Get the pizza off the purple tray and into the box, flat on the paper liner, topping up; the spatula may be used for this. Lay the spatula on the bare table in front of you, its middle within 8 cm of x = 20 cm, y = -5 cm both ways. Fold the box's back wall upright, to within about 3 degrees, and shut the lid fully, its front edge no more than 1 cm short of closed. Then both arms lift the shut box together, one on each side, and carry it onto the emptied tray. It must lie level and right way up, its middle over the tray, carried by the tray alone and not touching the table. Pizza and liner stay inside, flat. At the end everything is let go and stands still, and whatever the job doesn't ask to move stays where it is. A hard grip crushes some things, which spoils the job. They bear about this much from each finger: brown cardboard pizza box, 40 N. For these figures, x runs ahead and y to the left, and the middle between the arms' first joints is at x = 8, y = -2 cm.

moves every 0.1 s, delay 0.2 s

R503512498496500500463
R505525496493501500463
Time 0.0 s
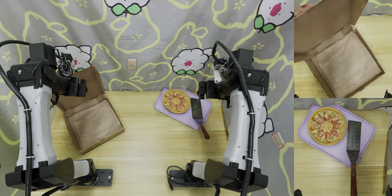C557 R564636345502589546600498499092 L429635345502589546600499497092

R509542494488501500483
R514552493485502499500
R517561492482502499500
R519569491480502499500
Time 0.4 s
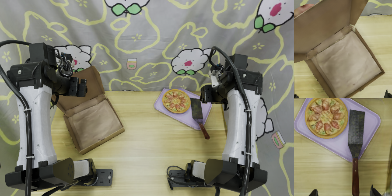C557 R565646343501593537600499499056 L429635345502589546600499497092

R519568491480502499500
R518563490481502499500
R516554493485501499500
R514548493488501499500
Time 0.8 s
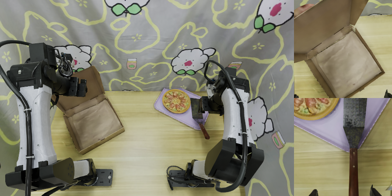C557 R569669340501599515600500496056 L429635345502589546600499497092

R511540495491501499500
R508534495494501499500
R507525497496500499500
R505520497
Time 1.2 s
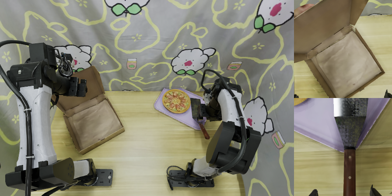C557 R572685338500600502600500495056 L429635345502589546600499497092

R505512499
R504506499
R504503500
R505502501
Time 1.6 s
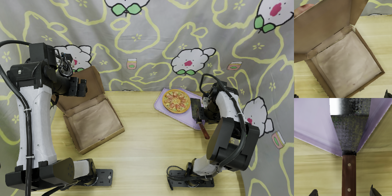C557 R573690337501600499600499495056 L429635345502589546600499497092

R505502501
R505502501
R503502501
R502501501
hold
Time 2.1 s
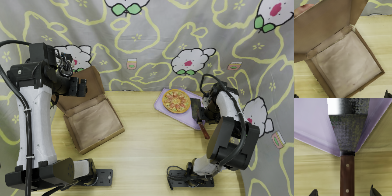C557 R573691337501600499600499495056 L429635345502589546600499497092

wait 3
R501511500
R503522500
R502530496
R500532494
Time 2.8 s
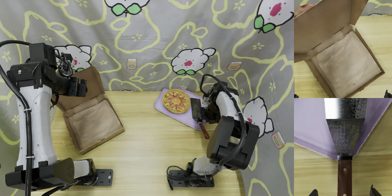C557 R574693338502600501600498495056 L429635345502589546600499497092

R499526495
R499521495
R499511496
R499505497
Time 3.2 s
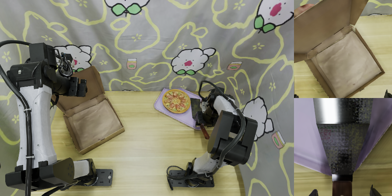C557 R575703338502600500600498495056 L429635345502589546600499497092

R499502498
R499501499
R499501498
R499501498
R499501498
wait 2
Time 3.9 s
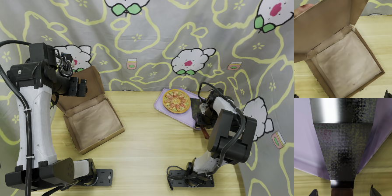C557 R575705337501600499600499495056 L429635345502589546600499497092

R500500500500501500460
R500500500500501500460
R500500500500501500475
R500500500500501500487
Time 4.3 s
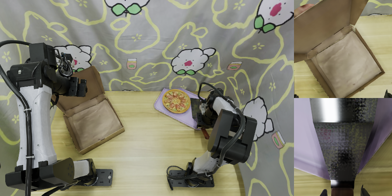C557 R575705337501600499600499495029 L429635345502589546600499497092

R500500500500501500487
R500500500500501500487
hold
hold
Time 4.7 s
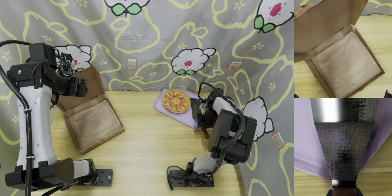C557 R575705337501600499600499495022 L429635345502589546600499497092

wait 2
R502494500
R504488500
R507475501
R509463503
R508454508504499498490
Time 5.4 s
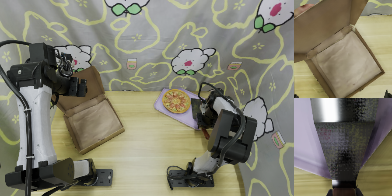C557 R575704336501600497600499494022 L429635345502589546600499497092

R507447514507498497490
R502448514509497497490
R497453512509497497490
R476466505508496497490
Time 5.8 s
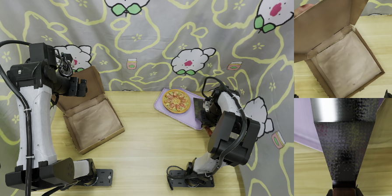C557 R576692334499600493600500492022 L429635345502589546600499497092

R459477502507495498490
R438485496506495499490
R428493486503497500490
R424496479503499501490
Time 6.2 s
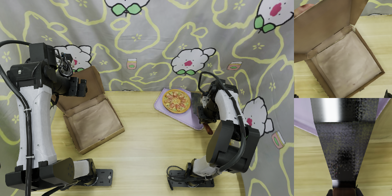C557 R568686335503600497600497497022 L429635345502589546600499497092

R425497476503501501490
R428497469503503501490
R430497464503504501490
R436498456503505502490
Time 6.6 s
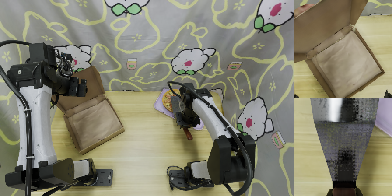C557 R543687327504600497600496507022 L429635345502589546600499497092

R440498451503505502490
R445498447502506503490
R448498446502507503490
R454504451502507503490
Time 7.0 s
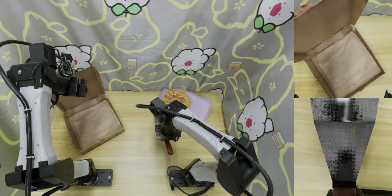C557 R521688312506600498599494513022 L429635345502589546600499497092

R459511456502507503490
R474524471500508502490
R487534482500507500490
R497533491500505499490
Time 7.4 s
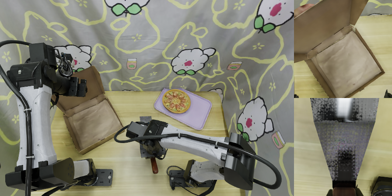C557 R506691296503600500599497514022 L429635345502589546600499497092

R500528495
R499519498
R499514499
R498506499
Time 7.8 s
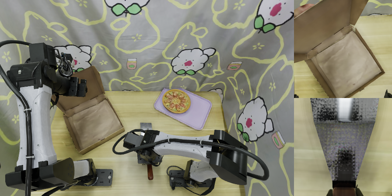C557 R505703293504600499600496507022 L429635345502589546600499497092

R498502499
R498500499
hold
hold
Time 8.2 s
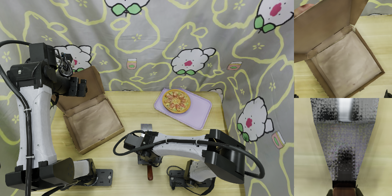C557 R505705293504600499600496507022 L429635345502589546600499497092

hold
hold
hold
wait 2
R500500500500500500526 L500500500500500500460
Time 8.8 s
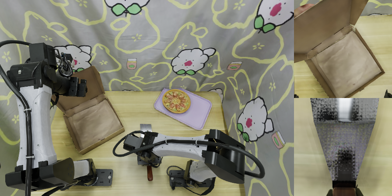C557 R504705293504600500600496508022 L429635345502589546600499497092

R500500500500500500526 L500500500500500500460
R500500500500500500517 L500500500500500500478
L500500500500500500495
hold
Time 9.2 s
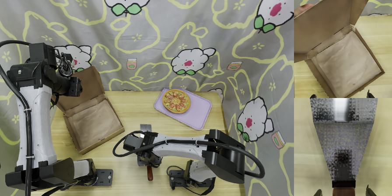C557 R504705293504600500600496508047 L429635345502589546600499497051

hold
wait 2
R500493502 L511506503499499499500
R500486504 L521511507497498497500
R498469509 L534518511496496495500
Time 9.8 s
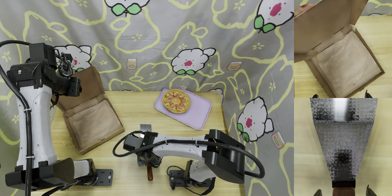C557 R504705293504600500600496508047 L429635345502589546600499497048

R492453513501499504500 L540522515495494494500
R488449516502500506500 L547528517494492493500
R489452515502500507500 L551531518493490492500
R499455523502499507500 L555532518492489492500
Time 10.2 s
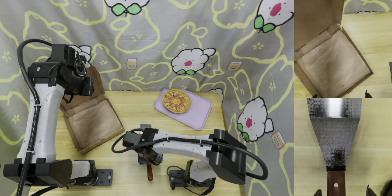C557 R506698294508600498599492509047 L442641348507591542600495494048

R508454533502499508500 L556532519492488491500
R522467549503497511500 L556533519492488491500
R532481560503494513500 L556533518492488491500
R541493564502490513500 L557533518492489491500
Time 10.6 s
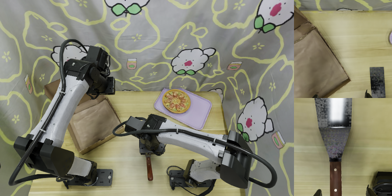C557 R508685302505600499600495505047 L462651355513593535599487499048

R543498563502486513500 L559533518492490491500
R543500561501484513500 L560530519493491490500
R540501563501484514500 L563525521495492488500
R538498568503484516500 L564522521495492487500
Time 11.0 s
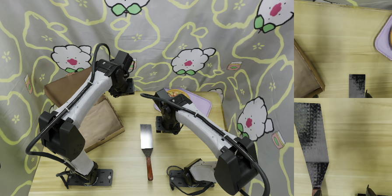C557 R524684324495600501600505502047 L480665361517595527598481508048

R538496569505485516500 L565523520495493487500
R538496570506486516500 L564525520494494488500
R539496571506487516500 L563527518494494488500
R539497569505489516500 L557528516495495489500
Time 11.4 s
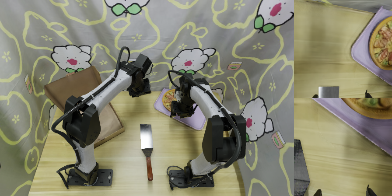C557 R540687346483599499598517508047 L500675368524594523595472514048

R539498567505490516500 L552528514495496490500
R534502561506491515500 L543528511496496491500
R531505557507493514500 L538528511497497492500
R524512545506494512500 L529527507497498494500
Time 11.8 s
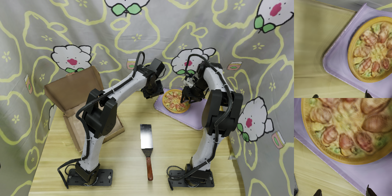C557 R555689368471596497595529514047 L517687373532593520592465519048

R520517538505496510500 L524526506498498495500
R512520525504497508500 L518522504499499496500
R508520517504498507500 L514520501499499497500
R504514510504499506500 L509518498
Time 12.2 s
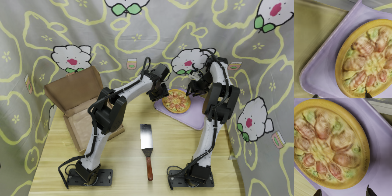C557 R564696382464593497591536519047 L525696376536591519589460522048

R503509510504500505500 L505519496
R502503507503501505500 L504516495497500500500
R501502504502501505500 L504512495
R501500504502501504500 L504509496
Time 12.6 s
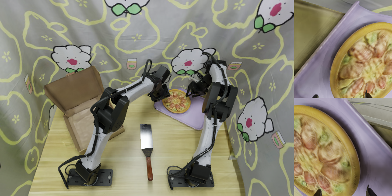C557 R565701385462592497590538522047 L527700377537591520588459523048

R501499504502501504500 L504509496
R501499503502501504500 L504509496
R501499503502501504500 L504509496
R502499503502501504500 L503507496
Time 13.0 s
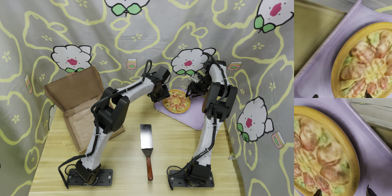C557 R565702385462592497590538522047 L527700377537591520588459523048

R501499502501501503500 L502505497
R500499502 L501502499
R499498503
R500497502
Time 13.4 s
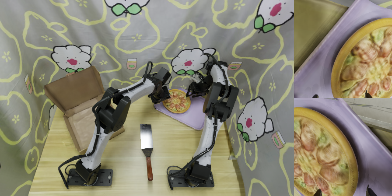C557 R565702385458591499589541521047 L527702376537591518588459523048

hold
hold
hold
R500510498 L503510499
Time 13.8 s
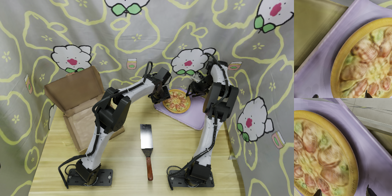C557 R565702386458591500589541521047 L528702376538591518588459523048

R500520495 L505520497
R497526491 L505527495
R495525488497500500500 L503529495
R494516492 L503520499
R492511491 L502514501
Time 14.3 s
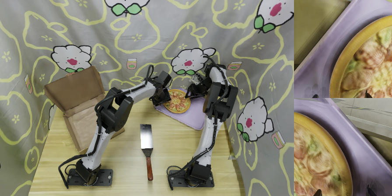C557 R565708386458591501589541522047 L530708375539590518588458523048

R489511491 L503515499
R487511490496500500500 L504516499
R486511489496500500500 L506515500
R484511488495500501500 L507515499
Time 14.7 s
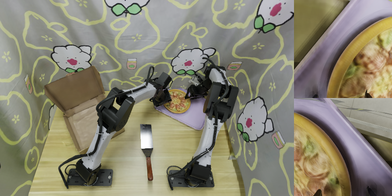C557 R565708386459591503589540522047 L531709376540590520587456523048

R480511487495500501500 L508515499498501503500
R476511487495500501500 L508516498498501503500
R474511486494499501500 L508515498498500503500
R473511485493499501500 L508516497498500503500
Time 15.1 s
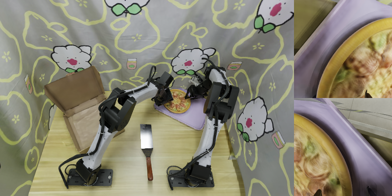C557 R565708386459591505590539522047 L533709377540589520587456522048

R475506485493499501500 L507509497498500503500
R476500484493499502500 L506502497498500503500
R476489485494498502500 L506490497
R477477486494498502500 L506477497
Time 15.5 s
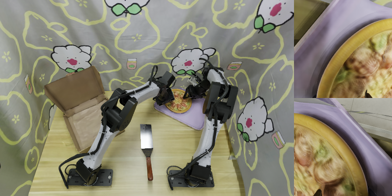C557 R562708386460592506590538521047 L535709378539590520587457523048

R479462489496498502500 L508460499
R482447496 L511446505503501497500
R486445503503499503500 L508445508505500496500
R490448506505499502500 L506450509506500495500
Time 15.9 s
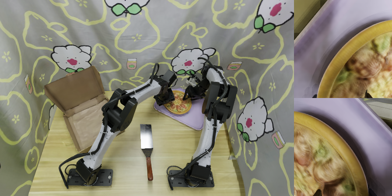C557 R561706382461592497590539519048 L533705375534593513590464525048

R489461504505499503500 L505462506506500495500
R486471502504499504500 L503470504505500496500
R485477501504499504500 L502476503504500497500
R485478501504499504500 L502477503504501497500
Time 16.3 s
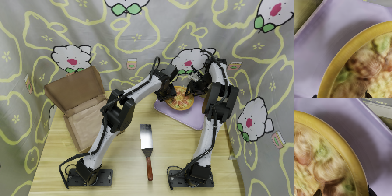C557 R562697383462593497591538519048 L534697376535592515589462525048

R485479501504499504500 L502477503504500497500
R485478501504499504500 L502477503504500497500
R486479502504499504500 L503478504504500496500
R487481502504499504500 L503480504504500496500
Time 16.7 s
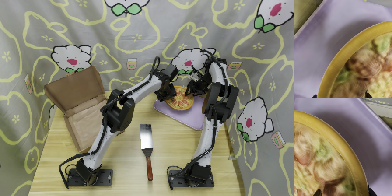C557 R562696382462592497591538519048 L534697376535592515589462525048

R488488501503499503500 L504486503503501497500
R489496499500499503500 L504493502
R490502498499499503500 L504498501
R490504498498499503500 L505499501
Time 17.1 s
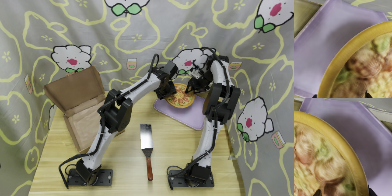C557 R561690383461592502590537520048 L534692377536591518588460524048

R490504498498499503500 L505499500
R491504498498499503500 L505499500
R491504498498499503500 L505499500
R491503498498499503500 L505499500
R491504498498499503500 L505499500
R491504498498499503500 L505499500
R491504498498499503500 L505499500
R491504499498499503500 L505499500
R471503493498498503500 L492499495500500499500
R451503487498497503500 L480499490500498499500
R430502479498495503500 L459499482500497499500
R420500474496495503500 L448499477500497498500
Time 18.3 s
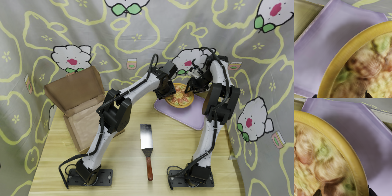C557 R559691383462592503590537522048 L531692376536592518588461525048

R413500469495495504500 L441500472500497497500
R410502467494496504500 L438502471499497497500
R410504465493496504500 L437503469499498497500
R410504465493496504500 L438504470499498497500
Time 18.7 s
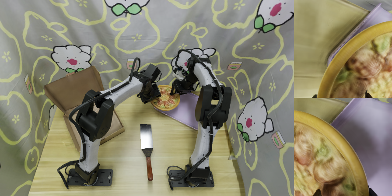C557 R537689378463593503589535529048 L509690369533592522587461531048

R411504465494497504500 L439504471499499496500
R412503466494497504500 L439504471499499496500
R413502465494497503500 L440503472499500495500
R413501465494497503500 L440503472499500495500
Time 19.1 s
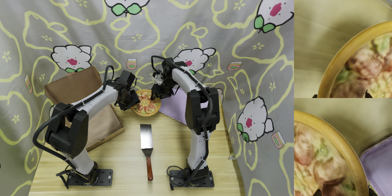C557 R509689370462593499587535535048 L483689359531592525585462537049

R412500467495497503500 L440502472499500495500
R411500471496497503500 L443501471499501494500
R410503475496497503500 L445503469499503494500
R410509475495496503500 L447506468498505493500
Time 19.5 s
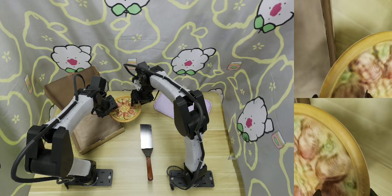C557 R480685358463593496584535540048 L452687349526592529580462547049

R413511476495496502500 L451508468498506492500
R416511477497496502500 L455508470499507492500
R434524484498497502500 L472521477501508491500
R451537490499499503500 L487534485501510491500
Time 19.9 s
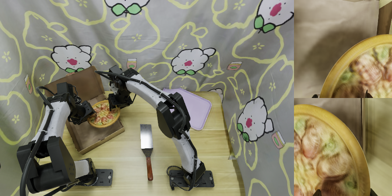C557 R457685351463593491582537544048 L430687341523593529577464553049

R471548497 L507545491500510489500
R483553499 L518550490498509488500
R491551498 L524547487496508487500
R494547499 L524542485495507487500
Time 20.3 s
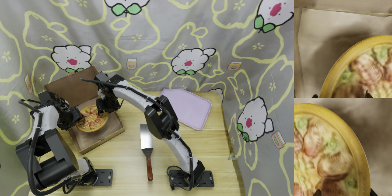C557 R445692348462592491581538544048 L418694339520592533579464551049

R496541501 L523535485495507488500
R499537503 L522531485495506488500
R505531507 L520524484496506488500
R511526512 L517519483496506489500
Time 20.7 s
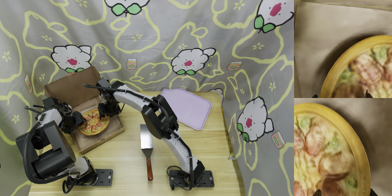C557 R445701347462592490581539543048 L417704338522592533579463549049

R513522515 L514514483496505489500
R515520518 L510512483496504490500
R515517519503501497500 L508509483496503491500
R515514520504502496500 L505505485497503492500
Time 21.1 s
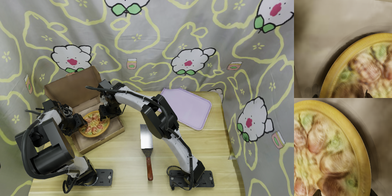C557 R446703346459590486579543545048 L418706336526591531579462547049

R515504521504503495500 L506494488497502493500
R516494522505504495500 L505484492498502494500
R516481522507504496500 L504471492500501497500
R517471520508504497500 L505463490
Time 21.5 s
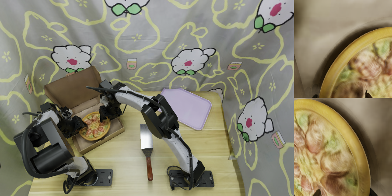C557 R446702344460589481577545545048 L419705332531591527578459547048

R518470517509504498500 L507468488
R517473518511504499500 L507476488
R516489520509505497500 L505489490
R517505519507505494500 L503496494499500497500
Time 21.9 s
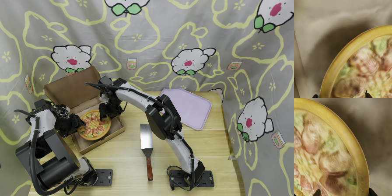C557 R448692342459589481577545545048 L421694329531591528579459546048

R516518520505505492500 L502501497499500497500
R516521520505505492500 L502501497499500496500
R516520521505505492500 L502502497499500496500
R515520521505505492500 L502502497499500497500
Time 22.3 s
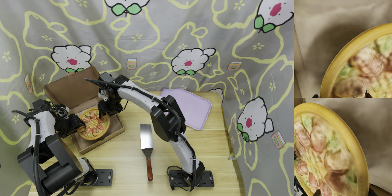C557 R448686341456588483575546546048 L421691328531591529579459546048

R514519520505505493500 L502502498498500497500
R512518517505504493500 L502502498
R511516514504503494500 L500503499
R508513511502503495500 L499502499
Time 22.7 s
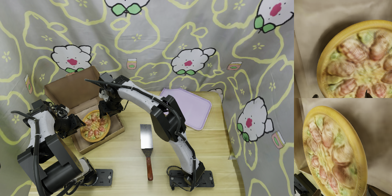C557 R449687343458589485577544546048 L422691328533590529578457546048

R505511506501501497500 L499501499
R502509503
R501505501
R500502500
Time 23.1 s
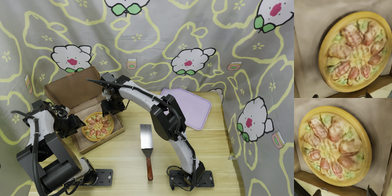C557 R452690346461591489580540546048 L422691328534590528577456546048

hold
hold
hold
R509498507500499501540 L502494501499506506518
R519496514500499502540 L505487502498512511518
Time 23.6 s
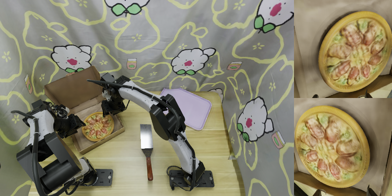C557 R452691346462592489580539546048 L422691328534590528577456546048

R535495524501498503522 L507476506498521519508
R544492529501496504500 L509467508499528526500
R545492528502494506500 L508460512502534532500
R540492527504492508500 L506458514504537535500
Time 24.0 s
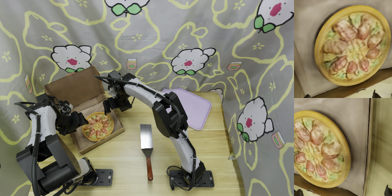C557 R460693353462592489580539545090 L425687328529594520587466535065

R531495519504491508500 L503457519505539536500
R523496515504491508500 L501456523506540537500
R515497509503492507500 L499454531507541537500
R510498507503493506500 L498456536506541536500
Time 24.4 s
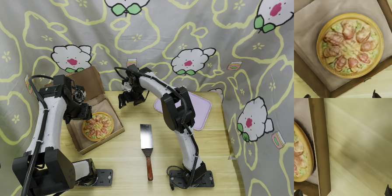C557 R475695363459591489578541547090 L429672335505598518600496494065

R503498502502495505500 L496458543505539535500
R498497499501496504500 L495460546505537534500
R496496496499497503500 L494464545505532531500
R496495496499498503500 L494467543505528528500
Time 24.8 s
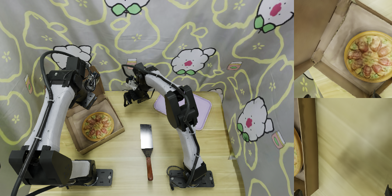C557 R480696366457590490574542553090 L431657348484594530584529454065

R495495497499499503500 L495472537505523524500
R496496497 L497476532505519520500
R497496497 L499482523504515516500
R498497498 L500486517503511512500
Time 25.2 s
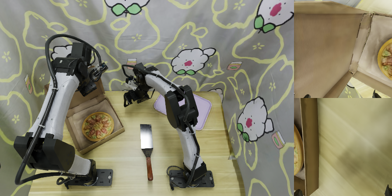C557 R480696366456589489573543554090 L430647362471586542558551436065

R498497499 L501491510502507508500
R499497499 L501495506501504505500
R500498499 L502497504501502503500
R500498499 L502497504501501502500
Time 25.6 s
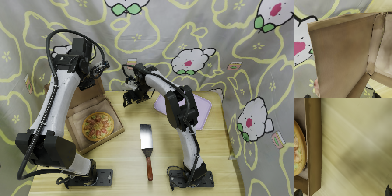C557 R479696366454588488572544553090 L429643367468582547545557432065

R500498500 L502498503
L502498503
L502499502
L501499502
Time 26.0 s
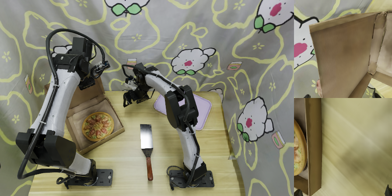C557 R479696366454588488572544553090 L429643368467582548544558431065

hold
hold
hold
hold
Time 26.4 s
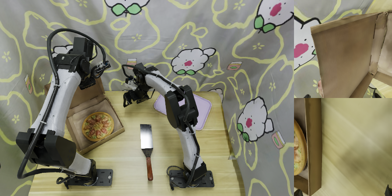C557 R479696366454588488572544553090 L429643368467581548543559431065

hold
L494501510
L487503521
L482510529
L477517531497501499500
L484527521497502499500
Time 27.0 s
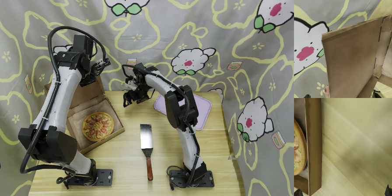C557 R479696366454588488572544553090 L428643373466580550543560433065

L492533511497502498500
L501536493496502498500
L505538482494502497500
L514524466494501496500
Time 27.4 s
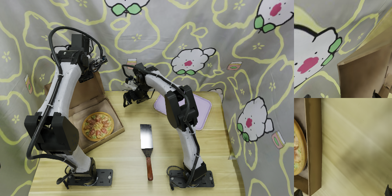C557 R479696366454588488572544553090 L423650382465579550543561433065

L523506454496501495500
L531503445497500495500
L533511442497499494500
L530528442495497494500
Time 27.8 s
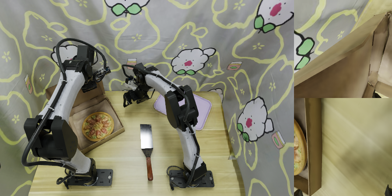C557 R479696366454588488572544553090 L428658372468584544542554428065

L527539444495496495500
L524546447496496497500
L522548451498495498500
L518548456500494499500
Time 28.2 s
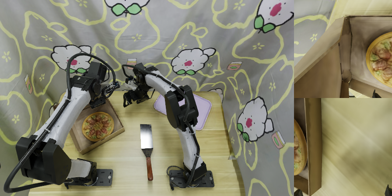C557 R479696366454588488572544553090 L440666355473587541543549424065

L515549459501494499500
L512547462501494499500
L509544465500494499500
L508536468501494500500
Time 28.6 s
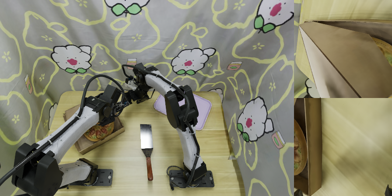C557 R479696366454588488572544553090 L449683342474588540542548423065

L508530469501494500500
L507523470501494500500
L506519471502494499500
L502522479502494499500
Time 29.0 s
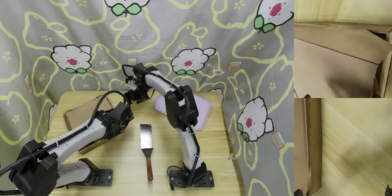C557 R479695366454588488572544553090 L454694332474588540542547423065

L497528485501494500500
L493527491500495501500
L490527490498496502500
L491511491499497502500
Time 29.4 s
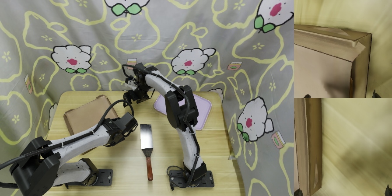C557 R479695366454588488572544553090 L458700327475587541545549425065

L492498490499498502500
L493482492499498502500
L496469497
L500466503503498498500
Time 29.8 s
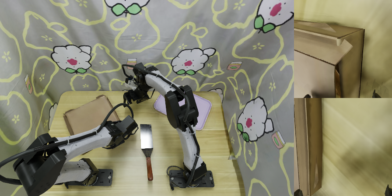C557 R479695366454588488572544553090 L456703324471588538544547424065

L501471503503499498500
L498484501
L498492500
L497496499
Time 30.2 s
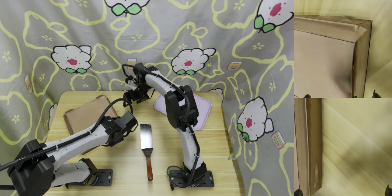C557 R479695366454588488572544554090 L457694325472588539545548425065

L496497498
L497497499
L497497499
L497497499
L498498500
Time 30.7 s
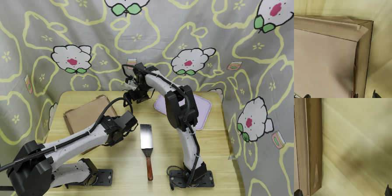C557 R479695366454588488572544554090 L457693325472588539546548425065

hold
hold
hold
R495499497 L493498499497494496514
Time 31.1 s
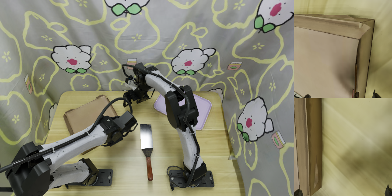C557 R479695366454588488572544554090 L456693325472587540546548425065

R491498494 L487496499494488492514
R487496492 L480493498491481484507
R481495488 L478493497489476477500
R476495485 L475492495489472471500
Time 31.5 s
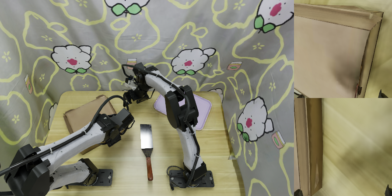C557 R478695365454588488572544553090 L452691325471589534554545429079

R474496485 L476492495489471467500
R473496484 L477494495492470464500
R472496483 L479495497494470463500
R472498484 L480497498496470463500
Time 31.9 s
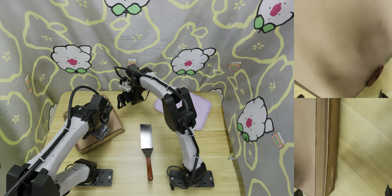C557 R471692360455588488572544554090 L438688323485597517587521456079

R472499486 L480497502498470463500
R476505488 L478501504499470463500
R479510490 L475503506501469463500
R486517492 L473506508503471464500
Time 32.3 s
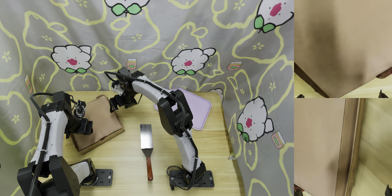C557 R462692355455588488571544554090 L426687321512599510599488500079

R491524491 L473506509505472466500
R497530491497501497500 L479514511507478470500
R500534490496501496500 L484522513509481475500
R501534491496500496500 L496527513509489483500
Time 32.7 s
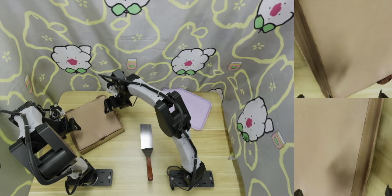C557 R456692354452587492571544555090 L414690320539590516582457538079

R502535491496500496500 L505529512508495490500
R502534491496500496500 L514525507505499492500
R503534490495500495500 L516522504503499492500
R503531490495499495500 L514514502502499493500
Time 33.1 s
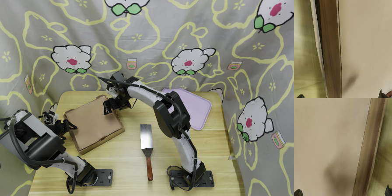C557 R455695354451587493571545555090 L409700323547584527571446545079

R503530491495499495500 L513508501502499493500
R504530492495499495500 L512504502502500493500
R504530492495499495500 L512504502502500494500
R504530492495500495500 L511504502502500494500
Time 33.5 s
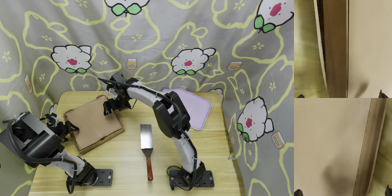C557 R455695353451587493571545555090 L410702323548583528570445545079

R504530492495500495500 L511504502502500494500
R504527492496500495500 L509503502502500495500
R503517495497500497500 L506502501502500497500
R501506499 L503500501
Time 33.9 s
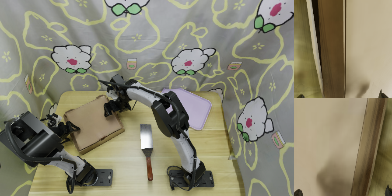C557 R455700352453588490572544554090 L411703324551581528568442545079

hold
hold
hold
hold
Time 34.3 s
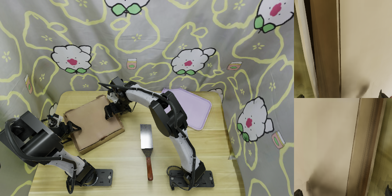C557 R456703351455589489572544553090 L413703324552580530566440545079

R495501497 L505501503
R491502494 L510502506
R488502492 L513501507
R488503490 L511499507
R488503491499499501500 L508497507501497499500
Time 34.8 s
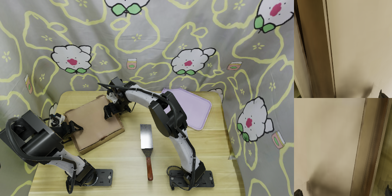C557 R454703351454588489572544553090 L415704325553580529568440542079

R488501491498498503500 L508495507502497498500
R483497485496495506500 L511493508504498495500
R479495479495493508500 L514491510505498493500
R478485477494493508500 L514483510506498492500
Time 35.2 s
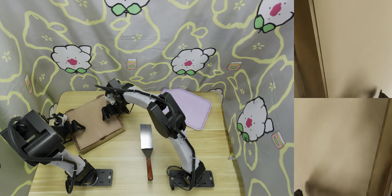C557 R452704350455589490573543553091 L416705326552580529568441544080

R477477476494492509500 L515476511506498492500
R477462476494492509500 L513461512507498493500
R476447477494492510500 L511448514508498494500
R486435484497495513500 L521442522510501495500
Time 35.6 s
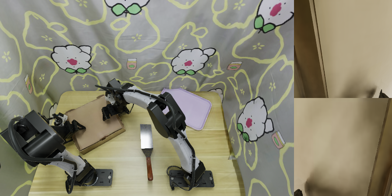C557 R453703349456589489574543552091 L417704325553580528567440545080

R501430489499498514500 L535441527510503495500
R528440493499502513500 L561453532509507492500
R545453496499504513500 L578464535508508489500
R554465498499504513500 L587474535506508487500
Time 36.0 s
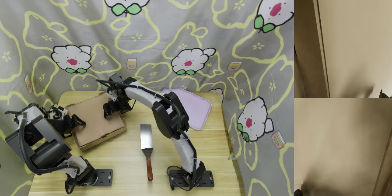C557 R459694349457590488576543548091 L422692328552582524572443540081

R555471499500504514500 L591479530502507485500
R554472499501503514500 L592480526499506485500
R554471501502503514500 L593479524498506485500
R553472503504503515500 L593480522496507486500
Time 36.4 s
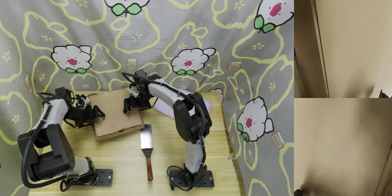C557 R485691353457590494583542535091 L445688339554582519579443524081

R553473503504504515500 L593480523495508487500
R552474503504504514500 L592478527496509489500
R550473505505504514500 L591477528497509490500
R549474507506503514500 L591477528498510490500
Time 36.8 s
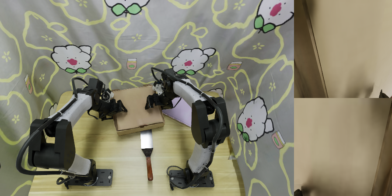C557 R513691357456590501588542523091 L472688346558581510580441515081

R549475508506503514500 L591477528499510490500
R548476511507504514500 L592477527500511491500
R547476517509504514500 L593477527501512491500
R545478521509503513500 L592477523500513491500
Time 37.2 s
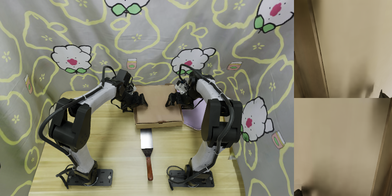C557 R540690360457590507590542509091 L498688355559581501581441508081

R544481521509503513500 L592479520499513491500
R537488521510503512500 L585485516500512491500
R530494520510502512500 L580491512500512491500
R508507515508499512500 L558504503500509491500
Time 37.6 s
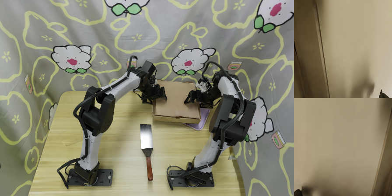C557 R565689364459590514591542498091 L522688366558581493581441498081

R491517513508497512500 L540514498500506491500
R481515510507496511500 L524512494499504492500
R479511503504496511500 L517510491498503494500
R481507501503496510500 L515506491497502495500
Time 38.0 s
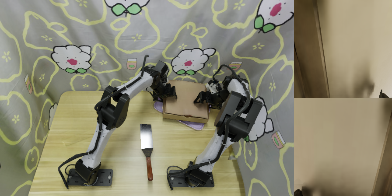C557 R577696367460590520591541496091 L534695371558581492580441492081

R483504502503497509500 L513505493498502496500
R487502502502497507500 L510504495498501497500
R490502500501498506500 L507504497499500498500
R495502499501498505500 L501503499499499499500
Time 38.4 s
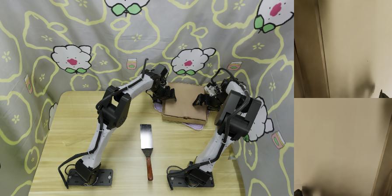C557 R577700367460589520591542496091 L534699371558581492581441492081

R500501498500498504500 L496502501499499501500
R500501498500498503500 L497500501
R499499501501498503500 L498498502
R499497501502499503500 L498498502
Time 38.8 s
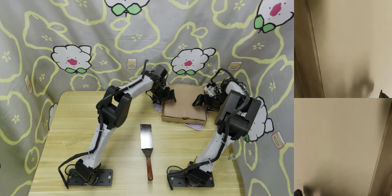C557 R576701367459589519591542497091 L534701371558581492581442493081

R499497501502499503500 L498498502
R499497501502499503500 L498498503
R499497501502499503500 L498498503
R499497501 L498498503
R499497501 L499498504
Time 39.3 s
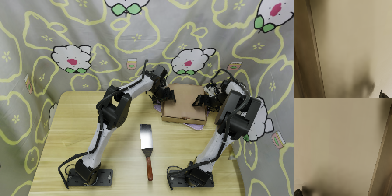C557 R576702366458589519590543498091 L534701370558581491581442493081

R499497501 L500498503
R499498502 L501498503
R499498502 L501498503
R500498502 L501498503
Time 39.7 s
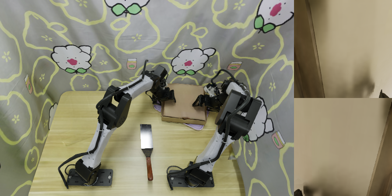C557 R576701366457588519590544498091 L534701370557581491581442493081

R500498502 L501499502
R500498502
R507494501 L495495501
R513489500 L488491501
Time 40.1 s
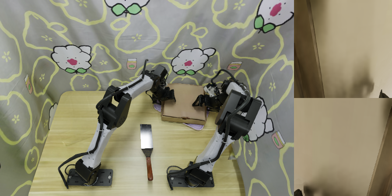C557 R576701366456588519589545498091 L534701371557582491581442493081

R518480500501500496500 L483479501
R521475500500501492500 L479467503
R518469501499501485500 L483451504503500498500
R517463501499502479500 L489436507506501496500
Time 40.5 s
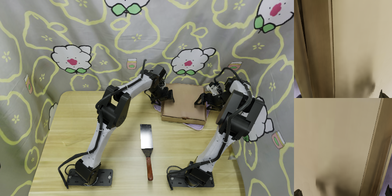C557 R578697366455587519588547497091 L530701370555582488583444496081

R515465500500503479500 L494438505507502495500
R512465500501503480500 L496447505507502495500
R510477499500502485500 L496466502506502496500
R508486498499502489500 L496478501504501497500
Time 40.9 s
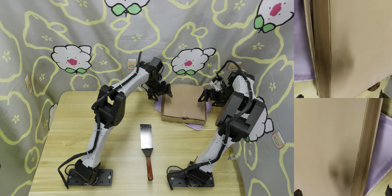C557 R582689367465592519593536496091 L527689371556582488582444497080

R507491498500502492500 L496483500504501498500
R506491499500502493500 L496483500504501498500
R505491499501501493500 L496483500504501498500
R505490499501501493500 L496483500504501498500
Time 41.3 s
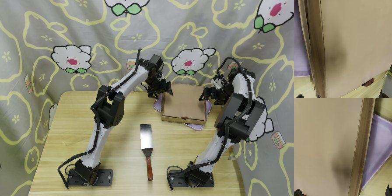C557 R583686367470594518595531495091 L527686372557582489582443496080

R504490499501500494500 L496485500503501499500
R503493499501500496500 L497492499
R502497500 L498500498
L499503499
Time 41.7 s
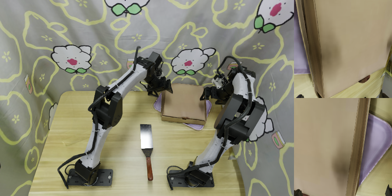C557 R584684366475595518596526494091 L527681372558581491581441493080

L499503499
L499503499
L499503499
L500503499
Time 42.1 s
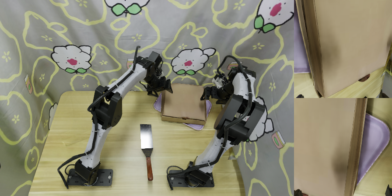C557 R584684366477595518597525494091 L526681372558581491581441493080

L500502500
L500502500
L500502500
L500502501
L500502501
L500502501
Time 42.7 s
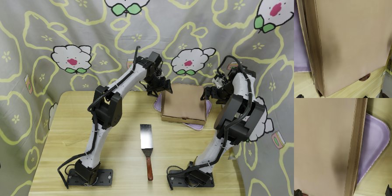C557 R584684366477595518597525494091 L526681372558581491581442493080

hold
hold
hold
hold
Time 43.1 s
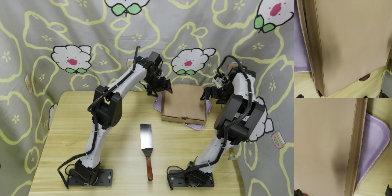C557 R584684366477595518597525494091 L526681372558581491581442493080

hold
hold
hold
hold
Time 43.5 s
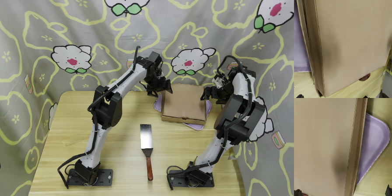C557 R584684366477595518597525494091 L526681372558581491581442493080

hold
hold
hold
hold
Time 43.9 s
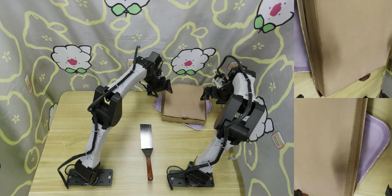C557 R584684366476595518597525494091 L526681372558581491581442493080

done
